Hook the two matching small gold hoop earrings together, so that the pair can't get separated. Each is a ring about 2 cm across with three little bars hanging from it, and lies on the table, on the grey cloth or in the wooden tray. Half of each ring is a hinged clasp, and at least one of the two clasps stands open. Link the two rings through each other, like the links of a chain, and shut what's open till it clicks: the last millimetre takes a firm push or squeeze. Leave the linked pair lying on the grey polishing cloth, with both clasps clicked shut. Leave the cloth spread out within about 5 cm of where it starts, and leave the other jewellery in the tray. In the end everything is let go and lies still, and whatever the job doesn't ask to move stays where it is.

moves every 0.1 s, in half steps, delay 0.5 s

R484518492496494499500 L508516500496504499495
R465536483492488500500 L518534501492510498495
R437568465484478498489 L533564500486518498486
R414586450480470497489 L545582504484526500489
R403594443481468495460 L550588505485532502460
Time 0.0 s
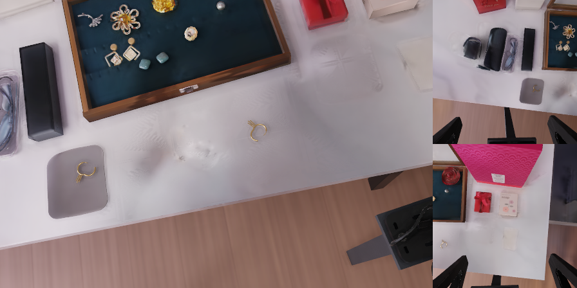C571 R562599345485585550595498531094 L392603290488589543595498531095

R403596445481468493460 L548588506486534505460
R404594450482470491472 L545588510486534507460
R405594452484472490493 L545588510488534507474
R405600454483472487500 L543588511488534507485
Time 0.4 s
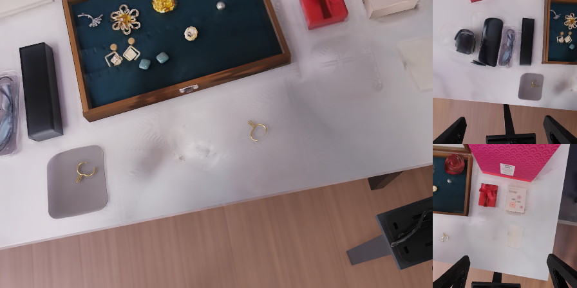C571 R553609340481590540591500542084 L397612290494593536597497525080

R405606454483472485500 L543592511486534507500
R404608456484472483500 L542594513483536508500
R402606455486472482500 L544600514481536508500
R402604455489470480500 L544600512481536508500
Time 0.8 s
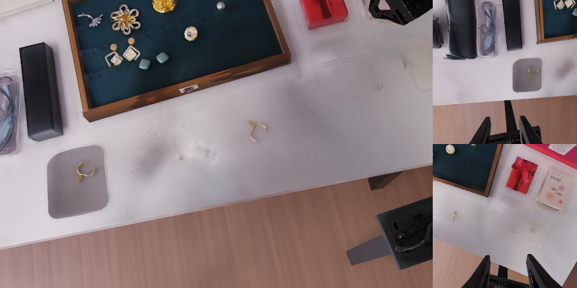C571 R536626330479595524579502561041 L406628290501597525600497507021

R403606454489470480500 L545600510483536508500
R416594457492474481500 L539588508486532507500
R429582463494478482500 L533576509488528507500
R446554475497484487500 L521556508492522506500
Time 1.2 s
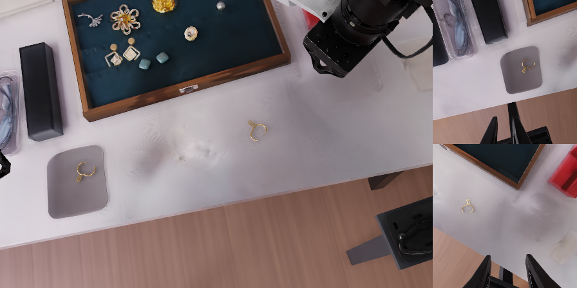C571 R520643321485598510565503576041 L415644291504599514599498489018

R454534486500488492500 L515544506495516505500
R472512497501494496500 L506526500497510505500
R488502499 L501516496497508503500
L498508493497506503500
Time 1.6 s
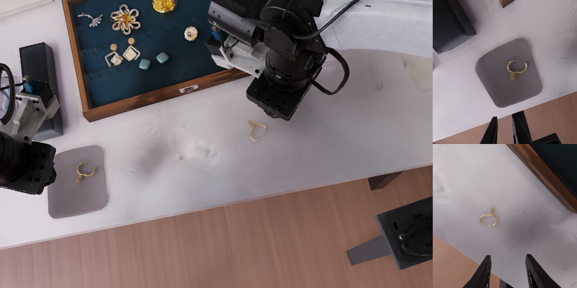C571 R506661313495600501551502586041 L423659292503600503596498472018

R501496498 L498508491495504503500
R501496498 L497508489495504503500
R502496499 L497508487493504502500
R503498497 L499506487495502503500
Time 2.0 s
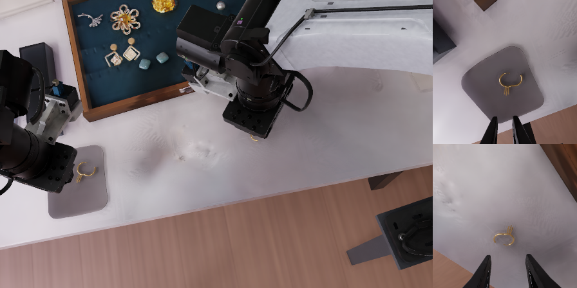C571 R500666312497600500546501589041 L425664294502600503594499467018

R508502494 L500504492
R508502494 L500502494
R505500495
R503500497
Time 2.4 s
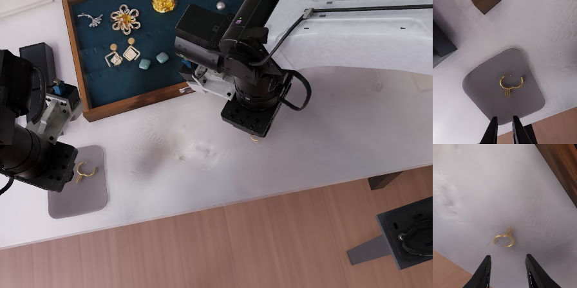C571 R499665312496600501546501589041 L425664294502600503594499466018

hold
hold
hold
hold
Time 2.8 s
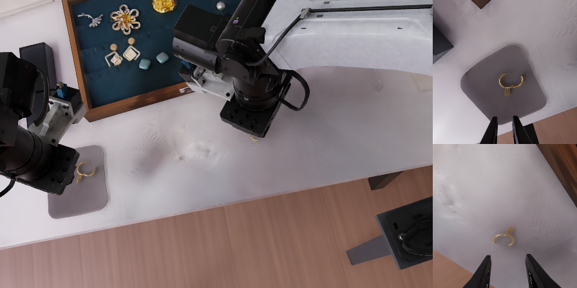C571 R500665312498600500546500589041 L425665293501600502594500465018

R496516499 L504516501498502499500
R493528496 L506528502498504499500
R491536496 L507536504501506498500
R493534496 L508528508502506499500
R499534498 L507520514507504498500
R500530500 L506516516507504498500
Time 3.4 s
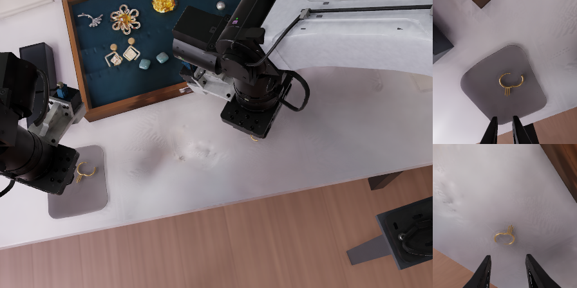C571 R500665311499600500546500589041 L425665293501600501594500465018

R502530499 L505518514506502500500
R502528499 L503516511
R502528499 L503516511
R502528499 L503516511
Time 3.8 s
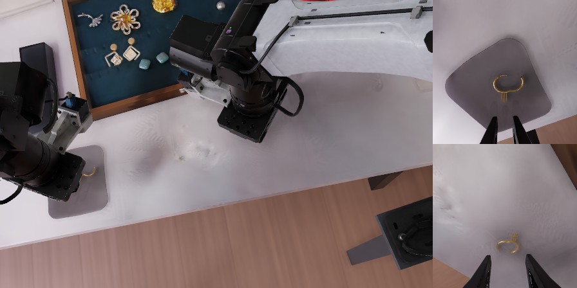C571 R499669311499600500546500589041 L426670291501600498593499464018

R502524499 L503512511
R502518499 L503508511
R502514499 L501504511
R505512497 L501504511
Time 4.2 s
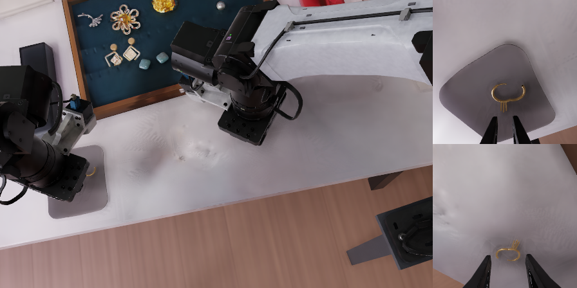C571 R499672311498600500546500589041 L426673292501600499593499463018

R505510497 L503504511
R507510498 L503504511
R505508497 L502504509
R502506499 L502504509
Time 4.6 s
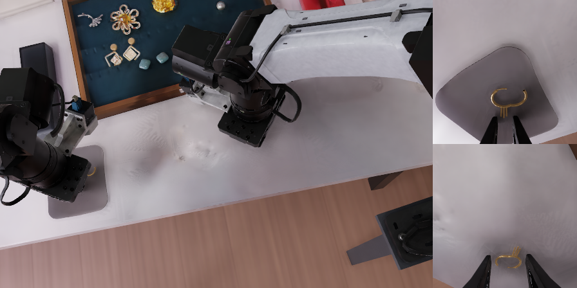C571 R498674311498600501546500589041 L426674292501600499593499463018

R502506499 L502504509
R502506499 L502504507
R502506499 L502504507
R502506499 L502504507
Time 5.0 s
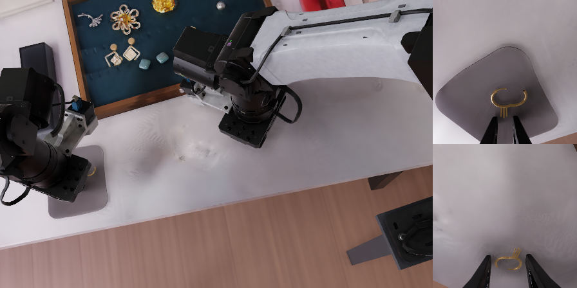C571 R499675311498600500546500589041 L426674292500600499593499463018

R502506499 L502496507
R502506499 L502488507
R502506499 L504488509
R502506499 L505488514
R502506499 L505492514
R502506499 L503494513
R502506499 L501500511
R502506499 L501504511
R502506499 L501504511
R502506499 L501504511
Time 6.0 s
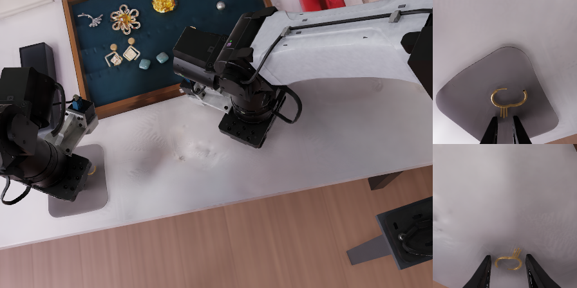C571 R499675311498600501546500589041 L426674293500600500593500462018

R502506499 L501504511
R502506499 L501504511
R502506499 L501504511
R502506499 L501504511
R502506499 L501504511
R502506499 L501504511
R502506499 L501496511
R502506499 L501488511
R502506499 L503488513
R502506499 L504488516
R502506499 L504488516
R502506499 L503488513
R502506499 L503488511
R502506499 L502488509
R502506499 L502488509
R502506499 L502488509
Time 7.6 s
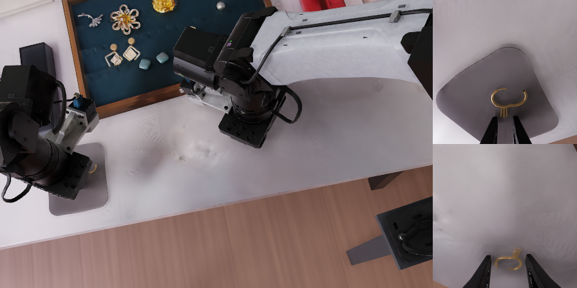C571 R499675311498600501546500589041 L426674293500600500593500462018

R502506499 L502490509
R502506499 L503492505
R502506499 L502496501
R502506499
R502506499
R502506499
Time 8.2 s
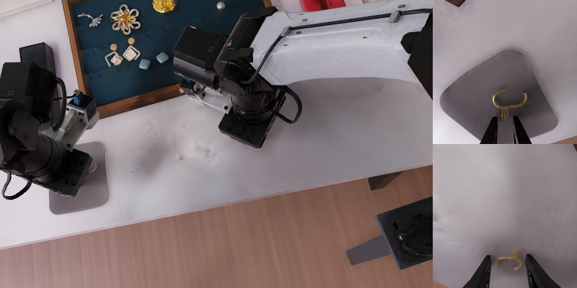C571 R499675311498600501546500589041 L426673295500600502593500462018

R502506499
R502506499
R502506499
R502506499 L501502504
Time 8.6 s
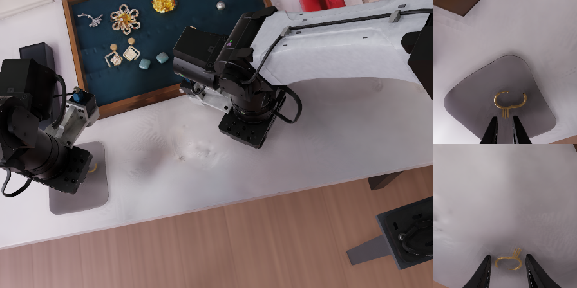C571 R499675311498600501546500589041 L427673295500600501592500462018

R502506499 L502506507
R502506499 L502510507
R502506499 L503516505
R502506499 L501512502
R502506499 L501510502
R502506499 L502508501
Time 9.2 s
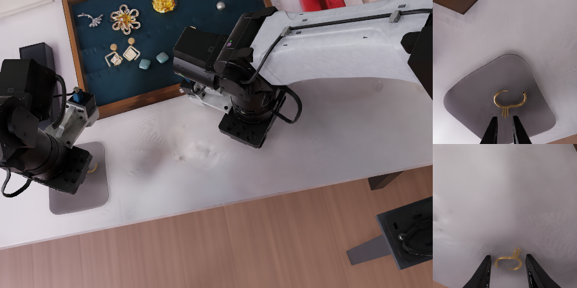C571 R499675311498600501546500589041 L427672295500600501593500462018

R502506499 L502508499
R502506499 L501508498
R502506499 L501508498
R502506499 L501508496
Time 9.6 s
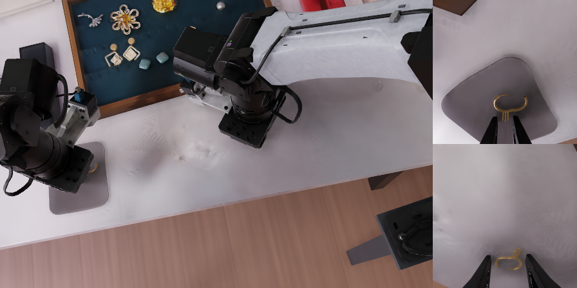C571 R499675311498600501546500589041 L427673295500600501593500463018

R502506499 L502506494
R502506499 L500506494
R502506499 L500504492
R502506499 L500504492
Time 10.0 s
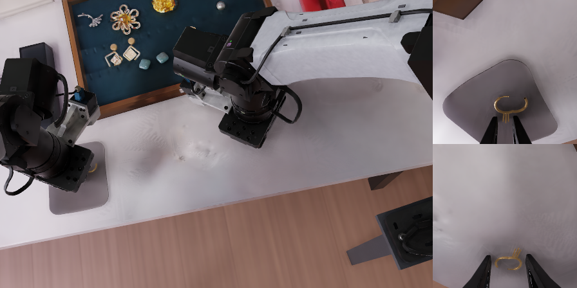C571 R499675311498600501546500589041 L427674296500600502593500463018

R502506499 L500504494
R502506499500502500484 L500504492498502499482
R502506499500502500484 L500504494498502499482
R502506499500502500491 L500504492496502499495
R505504497 L500504492
R505504497 L500504492
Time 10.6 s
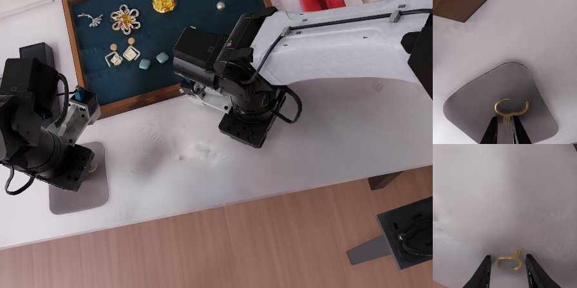C571 R499675311498600501546500589041 L427674296500600502593501463018

R505504497 L500504492
R505504497499500498474 L500504492
R505504497499500498474 L500504494
R505504497499500498479 L500504494
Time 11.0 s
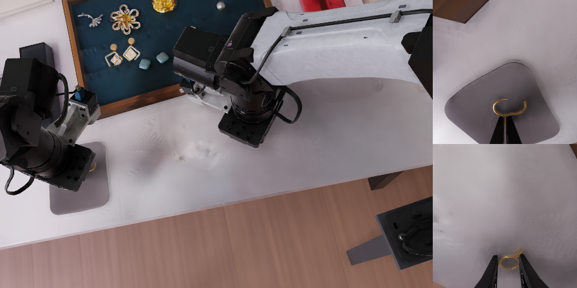C571 R498675311498600501547500589026 L427674296500600502593501463005

R505504497499500498479 L500504494
R505504497499500498479 L500504494
R505504497 L500504494
R505504497 L500504494
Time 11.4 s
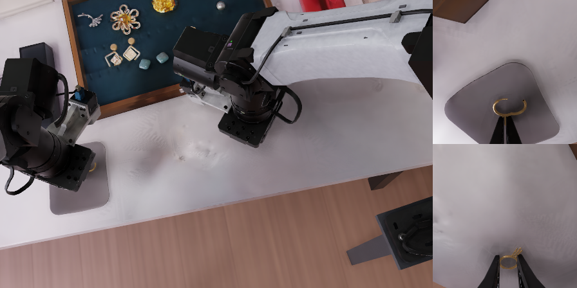C571 R498675311498600501547500588021 L427674296500600502593501463005

R505504497 L500504494
R505504497 L500504494
R505504497 L500504494
R505504497 L500504494
R505504497 L500504494
R505504497 L500504494
R505504497499500498514 L500504494
R505504497499500498509 L500504494
R505504497499500498507 L500504494
R506504502 L500504494
R506504500 L500504494
R506502500 L500504494
R506504500 L500504494
R509496498 L500504494
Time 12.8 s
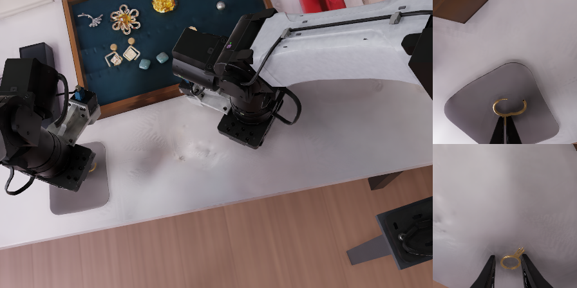C571 R498675311498600501546500589030 L427674296500600502593501463005

R511490497 L500504494
R514490495 L500504494
R516490494 L500504494
R516494494 L500504494
R516496496 L500504494
R514500495 L500504494
R514504495 L500504494
R514504495 L500504494
R514504495 L500504494
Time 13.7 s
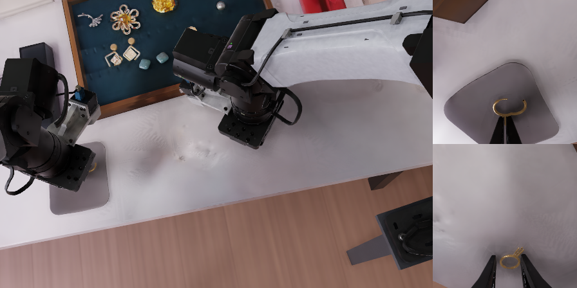C571 R498675311497600501546500589030 L427674296500600502593500463005

R514504495 L500504494
R514504495 L500504494
R514504495 L500504494
R514504495 L500504494
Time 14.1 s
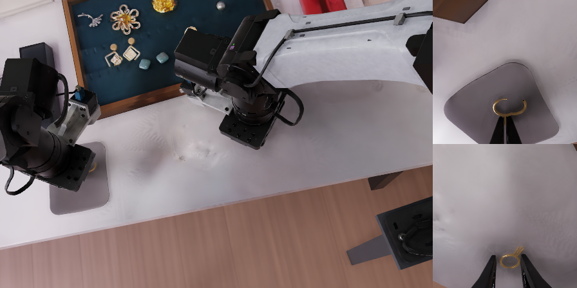C571 R498675311497600502546500589030 L427674296500600502593500463005

R514504495 L500504494
R514504495 L500504494
R514504495 L500504494
R514504495 L500504494
R514504495 L500504494
R514504495 L500504494
R514504495 L500504494
R514504495499500498470 L500504494
R514504495499500498470 L500504494
R511502497499500498479 L500504494
R511504497497500495479 L500504494
R511504497497500495479 L500504494
R511502497497500495490 L500504494
R511504497497500495490 L500504494
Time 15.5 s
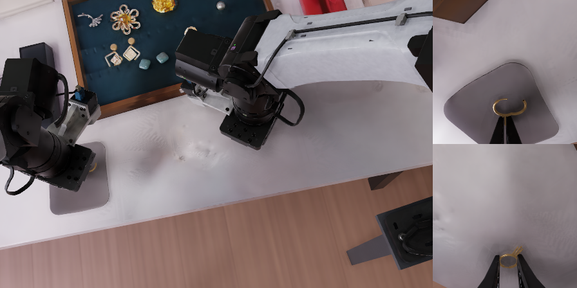C571 R499675310496600502546500589021 L427674296501600502593500463005

R511504497497500495490 L500504494
R511504497497500495490 L500504494
R511502497497500495490 L500504494
R511502497497500495490 L500504494
R511502497497500495490 L500504494
R511504497497500495490 L500504494
R511490497497500495490 L500486494
R511478497497500495490 L500470494
R508452500497502495490 L512448503505498495496
R505428503 L523424514513496491496
R478404527490512508490 L555420550537490477496
R454388550482522520490 L581426575557484463496
R444386564474530528490 L601442587565482449496
R444398562468530527490 L609454595569482442496
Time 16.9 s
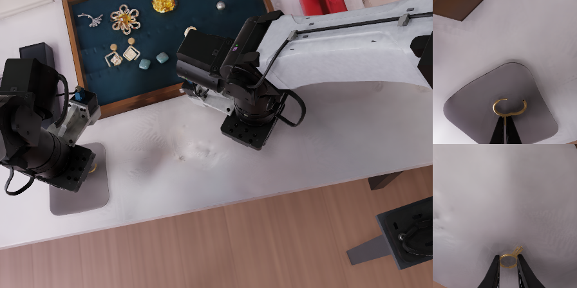C571 R500674310499600501546500589021 L427674295501600499593499463005

R447412550462528525490 L616452607569486434496
R445414543460528525490 L621442621573490428496
R443408545459528529490 L627428629574498424496
R442404547461530531490 L630418634577504421496
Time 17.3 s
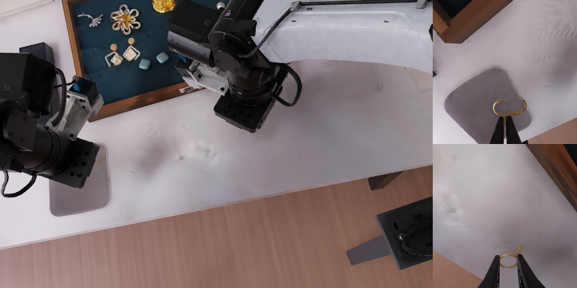C571 R495661317492600497554507584021 L437666299514598517594493465005

R446424533466526528490 L621418623569510427496
R450446516469522525490 L607418611564514432496
R462474494476512519490 L585412593556512444496
R466490487484506514490 L568412578549512455496
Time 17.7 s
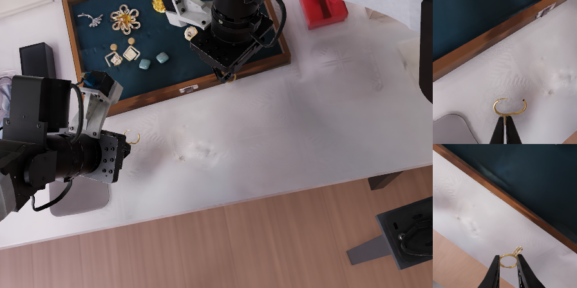C571 R486650329480597484564526572021 L452666308539583541591474467005

R476488489491504512490 L545418555539508469496
R479486494495502511490 L529428541532506480496
R483484495497500510490 L518438534526504486496
R482482497499498510490 L513448528521502491496
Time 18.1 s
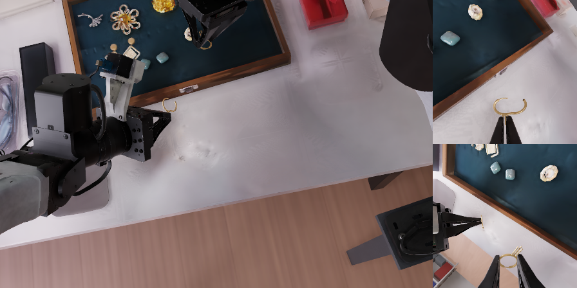C571 R480645335467591475569541559021 L467666320562558553579456457005

R484484498500498508490 L510456525519502492496
R484484498500498508490 L508460525516500494496
R485484500500498508490 L506464522514500495496
R487484503502498507490 L506472518511500497496
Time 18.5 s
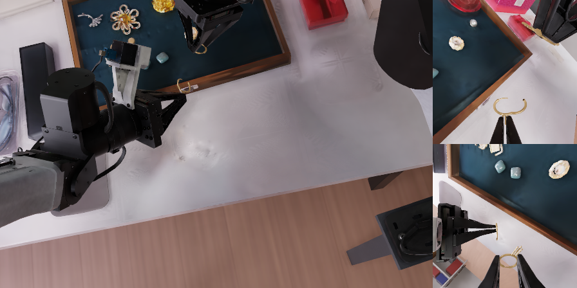C571 R479645334466590472570544556021 L471661324569546556572452450005

R491488504502500507490 L503480513507500498496
R496492501 L501490504
R498496499
hold
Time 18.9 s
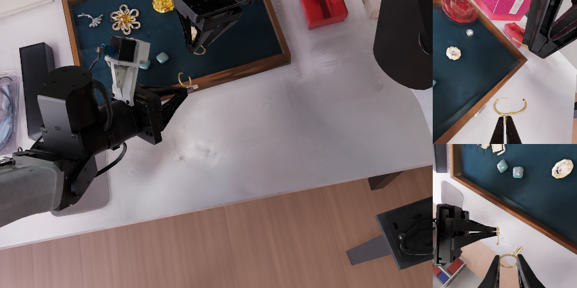C571 R478645334465589471569546555021 L472658325570542558571453448005

hold
hold
hold
R502498499
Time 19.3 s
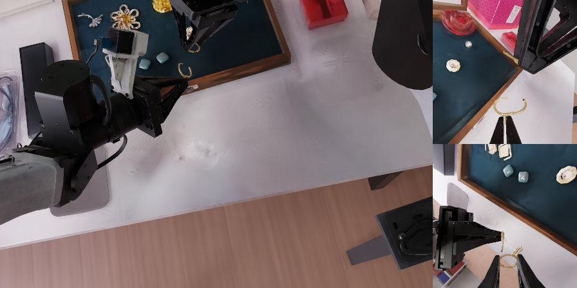C571 R477643334462588471568547556021 L472656327571539559571454446005

R502498499
R502496499
R502496499
R502496501
R502494501
R499494502
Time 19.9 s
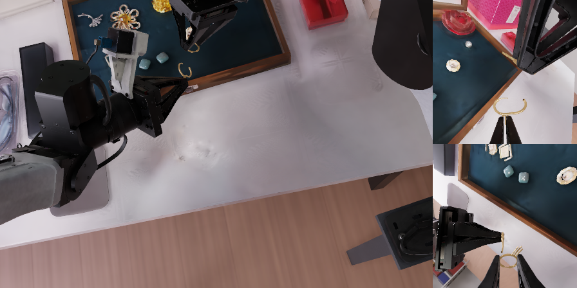C571 R477644334462588471568547556021 L472656327571539559571454446005

R499494502
R500494500
R500494500
R500494500
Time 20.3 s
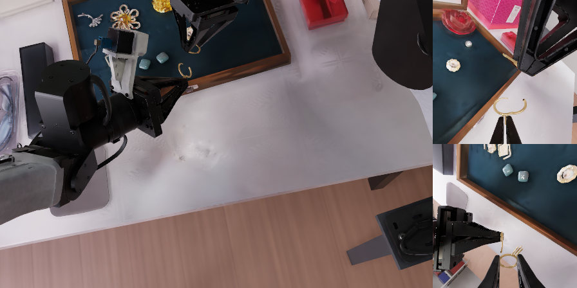C571 R477644334463588471568547556021 L472656327570539559571454446005

hold
hold
hold
hold
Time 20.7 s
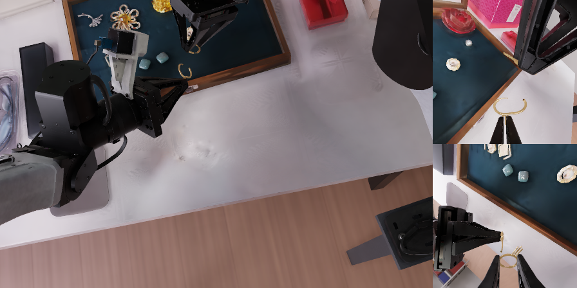C571 R477644334462588471568547556021 L472656327570539559571454446005

R487516494
R473528491
R471540486
R473550487
R479556492
R482552497
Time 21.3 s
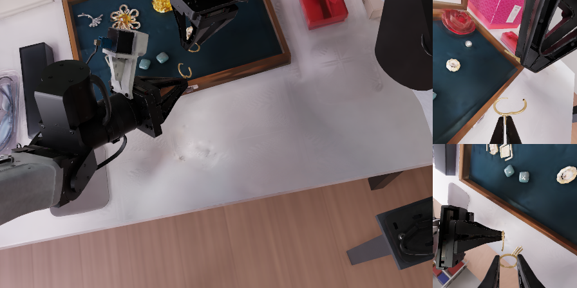C571 R477643334462588472568547556021 L472656327570539559571454446005

R485542502
R489536503
R493528504
R497526505
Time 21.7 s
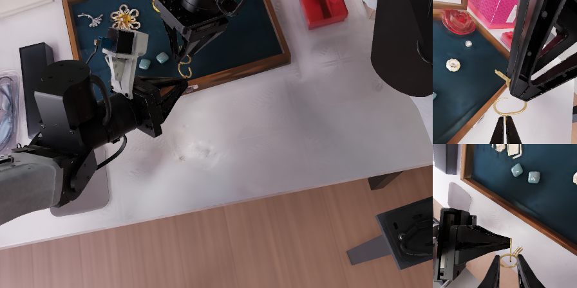C571 R473647330462588471567548557021 L472656327570539559571454446005

R499524504
R499524504
R501524502498500493490
R501524502498500493490
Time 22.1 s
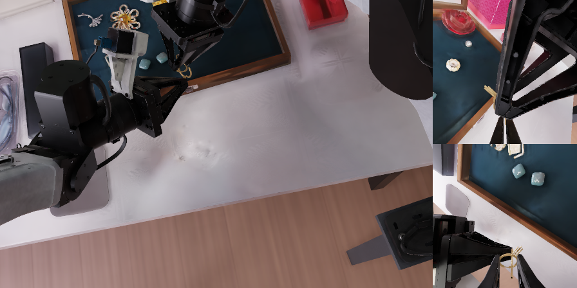C571 R471650330461588472567548556021 L472656327570539559571454446005

R501524502498500493490
R501520502
R499512502
hold
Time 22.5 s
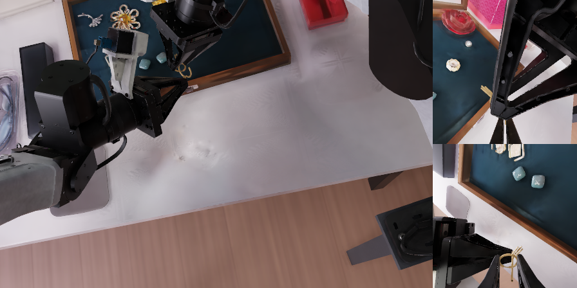C571 R471650330460588472567548556021 L472656327570539559571454446005

R498494501
R500494500
hold
hold
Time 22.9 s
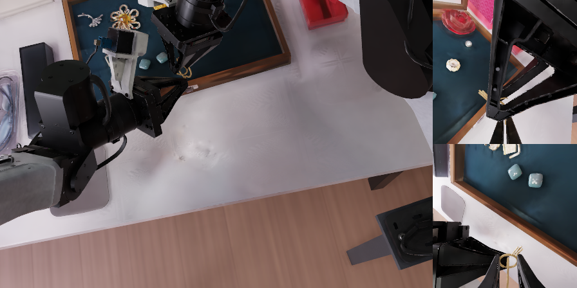C571 R471654330463588471568547556021 L472656326571539559571454446005

hold
hold
hold
R500500500499500502519
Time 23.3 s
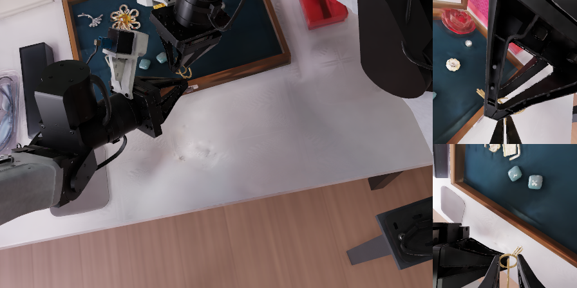C571 R470653330463588472568547556021 L472656326570539559571454446005

R500500500499500502519
R500500500500500500517
hold
hold
hold
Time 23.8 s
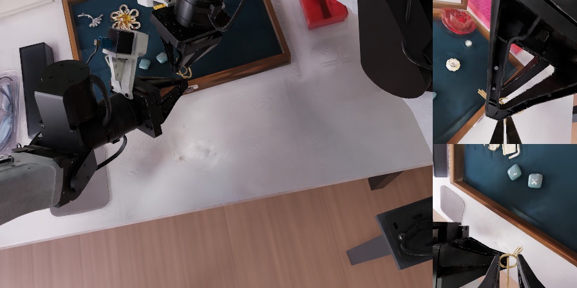C571 R471653330463588472568547556022 L472656326570539559571454446005

R510486509
R519472515
R519468515493518496500
R515470512488534491500
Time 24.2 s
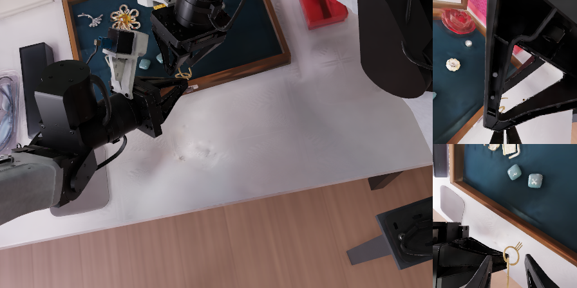C571 R471653330463588472568547556039 L472656326570539559571454446005

R515480506478558482500 L499502502508504508496
R510478501471574478500 L498504501517510515496
R509478498467584475500 L497506503525514521496
R511478497464590472500 L495506505529516524496
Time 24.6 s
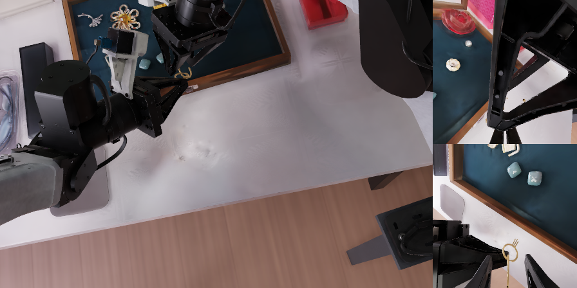C571 R472651331463588471569547555039 L472656327571539559571454446005

R512476495462592471500 L497506505530518527496
R512474495462594471500 L497508505532518527496
R512472493462594471500 L497508505532520527496
R512470493462596471500 L494508507532520527496
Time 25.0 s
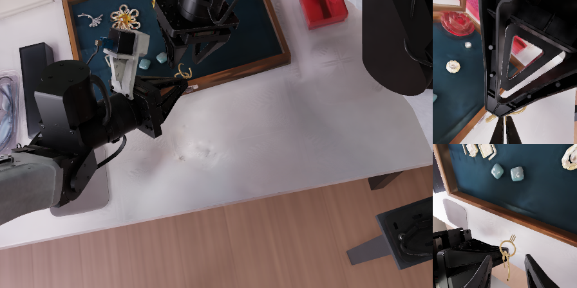C571 R473651331464589471586543526039 L472655327571539559571460442005

R512468493464596472500 L494510509530520527496
R512466493464596472500 L494510509530520527496
R510468494469582475500 L497510505522516520496
R509470496474570481500 L499516502511510513496
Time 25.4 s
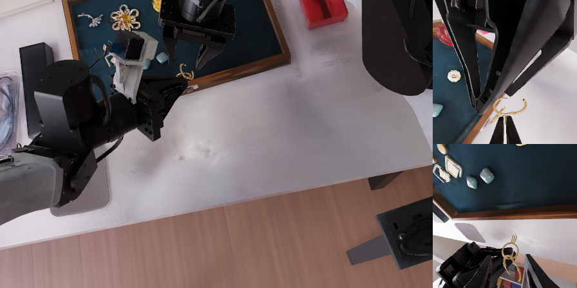C571 R473652331466589471594529480039 L472655327571538559569477431005

R509474498482546489500 L500516500502506507496
R507474498491530496500 L500516500499504504496
R505472497496516499500 L500518500
R505472497499510502500 L500516500
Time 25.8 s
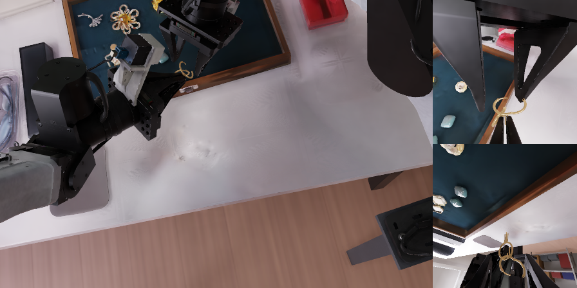C571 R474651330467590470578508438039 L472654328571537560565497424005

R504472499501506504500 L500516500
R503470497501504504500 L500514500
R503472497 L499510498
R502482499 L499504498
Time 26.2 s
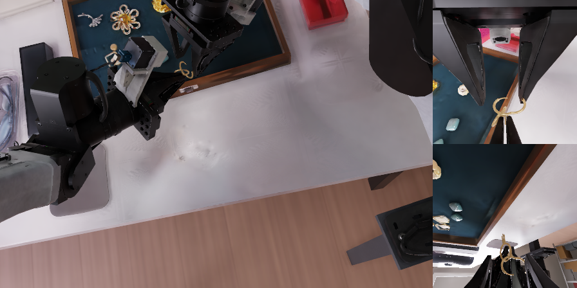C571 R475651331468590470566498425039 L472654328571537560564500423005

R502496499
R502506499
R502508499
R504508499
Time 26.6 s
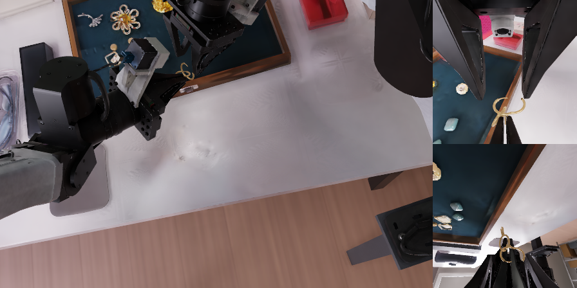C571 R475648330466589471564500423039 L472656328571539558563500423005

R502508499
R502508499
R502508501
R502508501
R502508501
R500506500
R500506500
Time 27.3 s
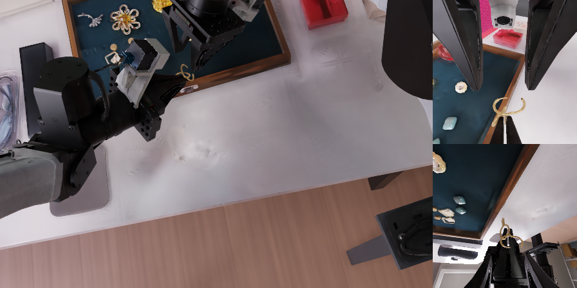C571 R475647330465589471564500423039 L472656328571539558563500423005

R500506500
R499506502
R499506502
R499506502
R500506500
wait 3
R497516495
R493532486
R488546484
R477544486
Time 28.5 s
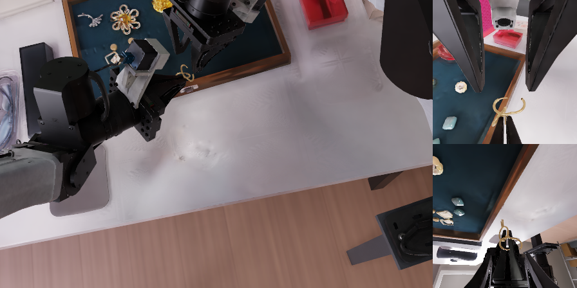C571 R475647330466589471564500423039 L472656328571539558563500423005

R471528492506500508500
R472518495505500505500 L501494502
R479506501505502505500 L499494502
R482502504503502505500 L499496502
R486496507 L499496502
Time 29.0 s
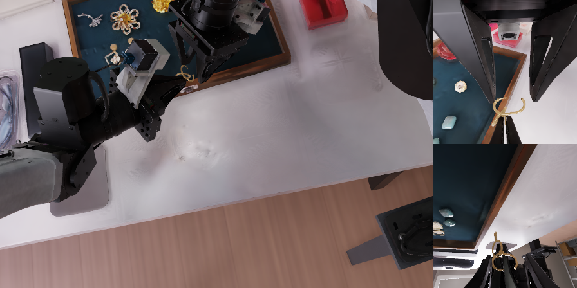C571 R476655328468589469564496423039 L472657327572540558563499422005

R488492507
R487488509
R487484511
R489480511
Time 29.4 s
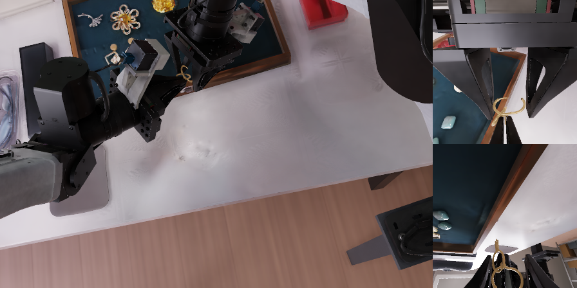C571 R474657327466589470564499423039 L472656327572539558563499422005

R491480510
R493482511
R491482512
R491482512
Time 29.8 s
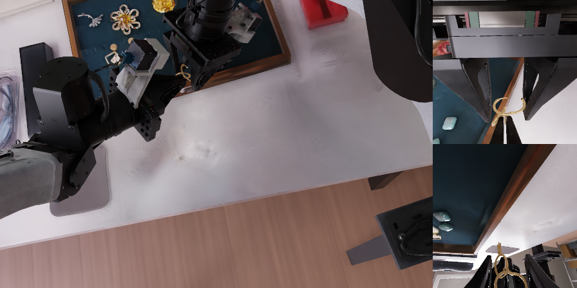C571 R473657328466589470564499423039 L472656327572539558563500422005

R490482514
R493484513
R493486513
R498488506
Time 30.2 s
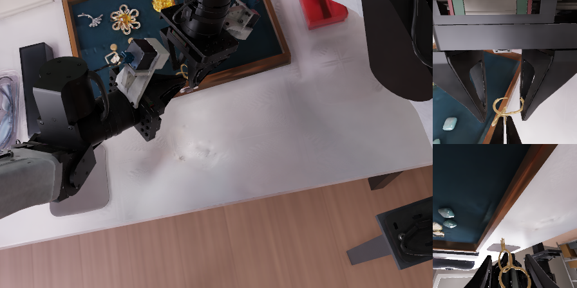C571 R473656328467589470564498424039 L472656327572539558563500422005

R502488501
R505488495
R506486493
R501478498505500505460
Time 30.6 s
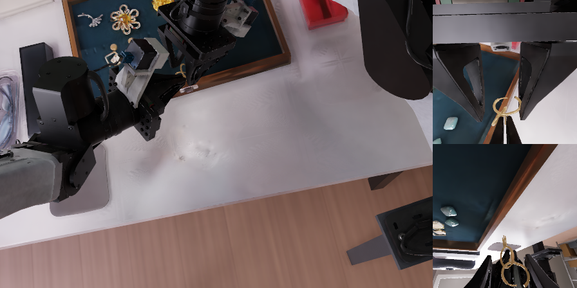C571 R472655329467589470564498423039 L472656328571539558563500423005

R495468505508500510460
R495464505508500510480
R495464503508500508480 L497502503
R495464503506500508480 L497502503
R495466503506500508490 L497504503
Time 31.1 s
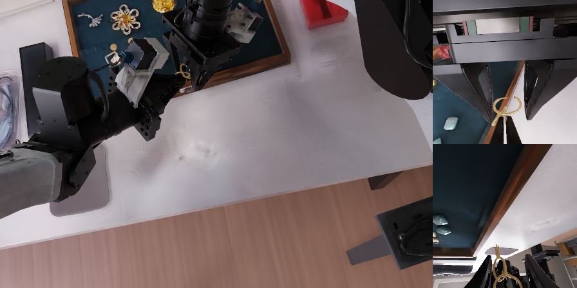C571 R474658328469590468564495423020 L472656327572538557562500422005

R495470503504502507490 L498508501
R494476498502500507490 L496512499
R492482498500500508490 L497516497493498502496
R493486496498500508490 L495520497491498502496
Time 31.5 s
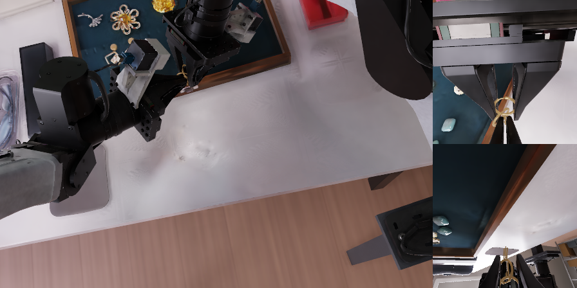C571 R474658328469590469564496423020 L472655327572538558562500422005

R493486496498500508490 L495520495491498502496
R491488496497500505490 L495520495491498502496
R491488496497500505490 L495520497491498502496
R491488496497500505490 L495520497491498502496
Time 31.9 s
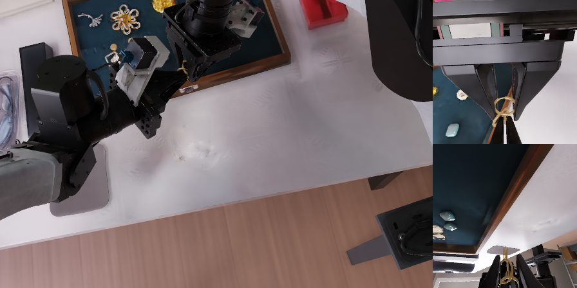C571 R474656329469591472564498423020 L473653328573536559562503422005

R493488496497500505516 L495520495491498502496
R492488498497500505516 L495520497491498502496
R493490496498500506514 L495520497489498501496
R502512507503500495500 L501508496
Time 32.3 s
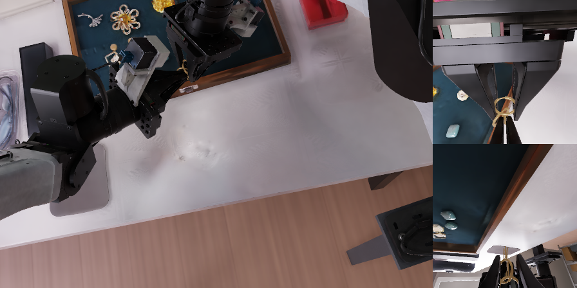C571 R475656329468591472564499423020 L473653328573535559562503421005

R512538509504500486500 L508494500505504497496
R513546512502502484500 L510486503509504498496
R519532515502502484500 L508486502509504498496
R523516516502500486500 L508484502509504498496
R529480522501500490500 L494488492502502507496
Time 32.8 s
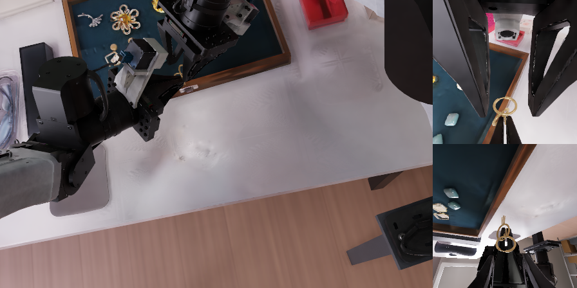C571 R472648327459586470564503423035 L471657327570542558564498424005

R536450528502500492500 L478494482496498515496
R538446527502500494500 L451498466487494532496
R541456517498498491500 L425498455482488545496
R538474506497496489500 L396508439471488563496
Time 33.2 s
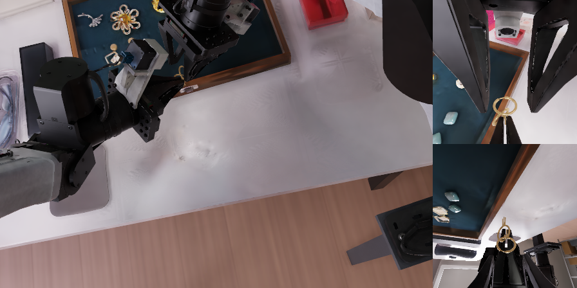C571 R473651328463588470564501423035 L471657328570541559564499424005

R531482502496496491500 L377522426459490576496
R525500498496496491500 L369528416447498583496
R519514497496496491500 L364530406440504587496
R513518497496498491500 L363532393430516583496
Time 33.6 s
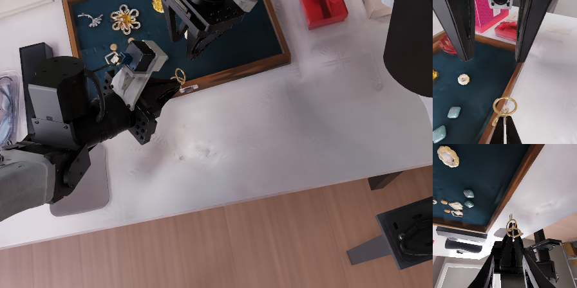C571 R476641333461588473562504422035 L467655325565548559566503425005

R510516501498498493500 L363532383425522580496
R508516502498498493500 L366530380418532574496
R508516502500498494500 L374532376414538568496
R507514504 L405544388431532548496
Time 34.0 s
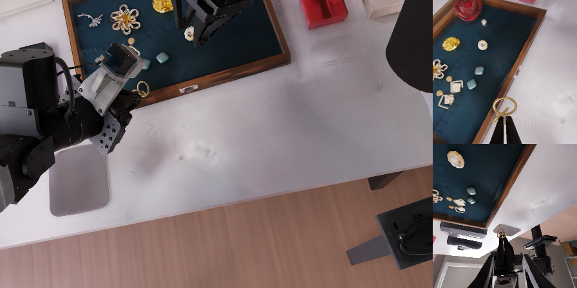C571 R478636333462588472563503423035 L451655319541575551567513427005

R506508502 L437552403451524530496
R504504501 L463548412469516517496
L478546418479510511496
L485542426486508507496
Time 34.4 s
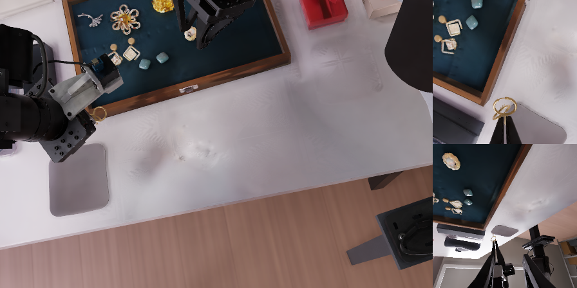C571 R479637333464589471564501423035 L433659310514597522555511417005

L488534437493506504496
L490512460
L492498477
L491492485
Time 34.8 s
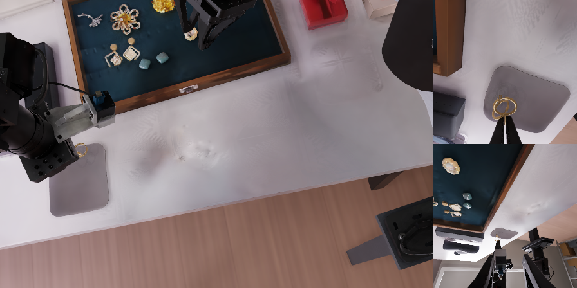C571 R479638333465589471564500423035 L426668298504600503547500412005

L492492481
L494492478495502503496
L492492477493502504496
L493492480495500503496
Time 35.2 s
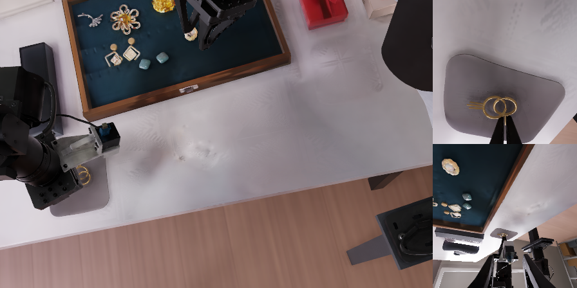C571 R480638333466589471564500423035 L426673293504600502546500411005

L496496484495500503496
L497498487
L500500492
L502500494
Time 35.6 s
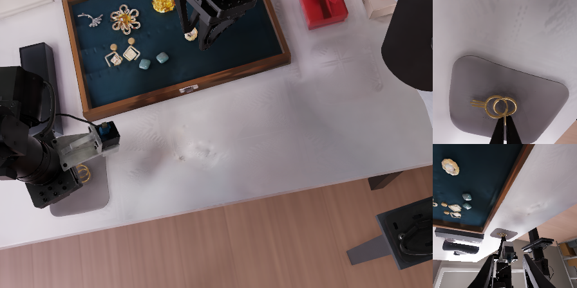C571 R480638333466589471564500423035 L426672293503600503545501411005

hold
hold
hold
hold
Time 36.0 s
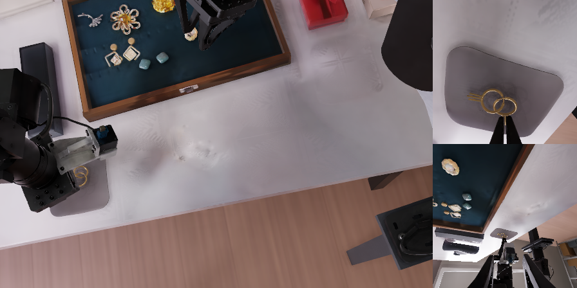C571 R480638333466589471564500423035 L425672291502600501545500411005

L501500502500500500516
L501500502500500500516
L499500502500500500513
hold
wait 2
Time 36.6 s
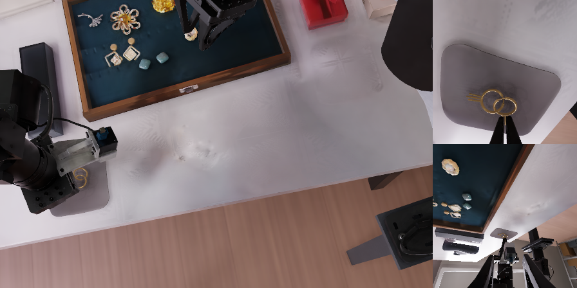C571 R480638333466589471564500423035 L425672291502600500545500411007

L499488502
L499476502
L501448502
L500422508
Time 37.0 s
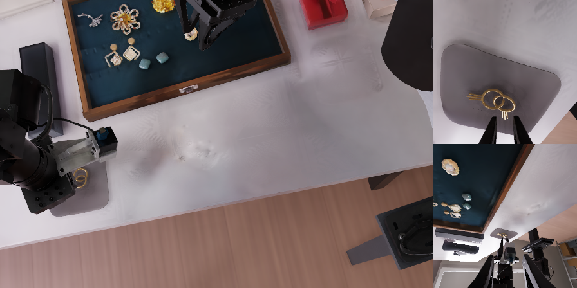C571 R480638333466589471564500423035 L425672290502600500545499411020

L500412508
L499418502
L500440492
L501458488494500498500
L501476490
L501484496
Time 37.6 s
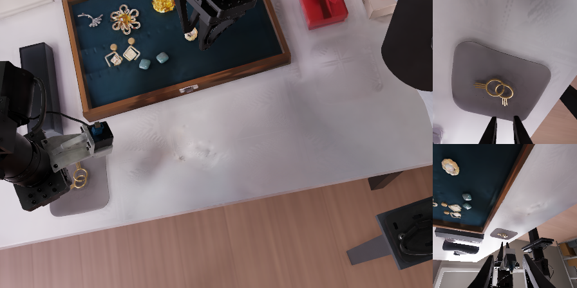C571 R480638333466589471564500423035 L425663292502600502545501411020

L501488502
L500488506
L502488509
L501488511
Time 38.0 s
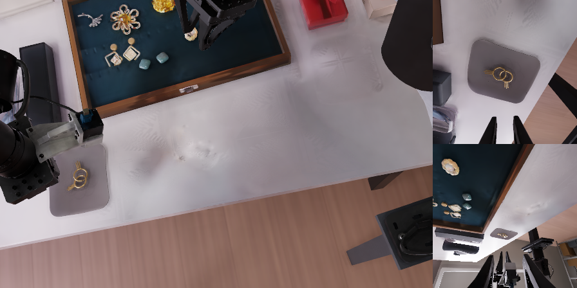C571 R480638333466589471564500423035 L425656291502600500545499411020

L502490509
L501494504
hold
hold
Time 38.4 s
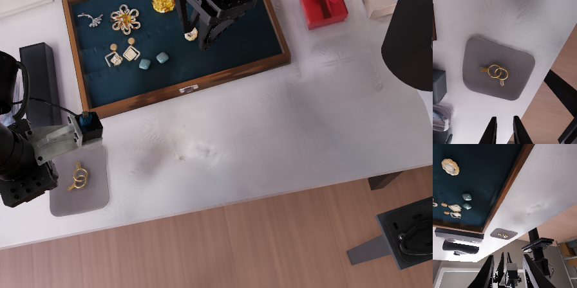C571 R480638333466589471564500423035 L425656290502600499545498411020

hold
hold
hold
hold
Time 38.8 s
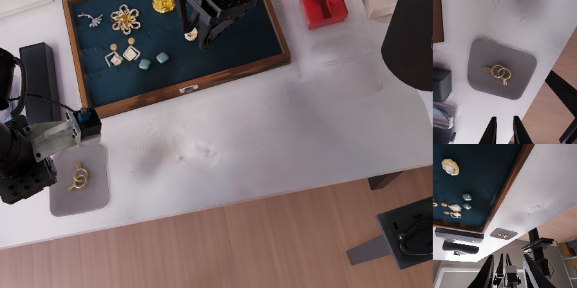C571 R480638333466589471564500423035 L425654291502600500545500411020

hold
hold
hold
hold
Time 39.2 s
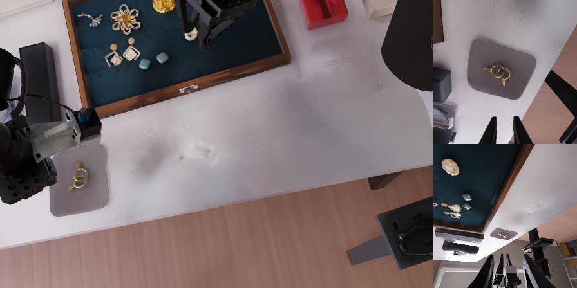C571 R480638333466589471564500423035 L425654291502600500545499411020

hold
hold
hold
hold
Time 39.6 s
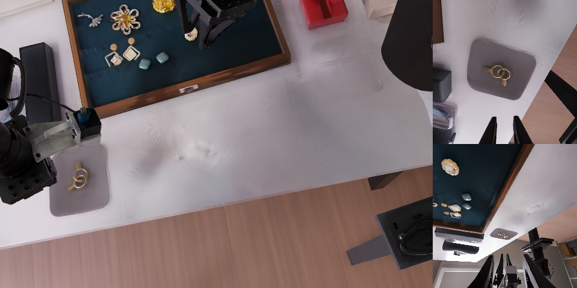C571 R480638333466589471564500423035 L425654291502600500545499411020

done
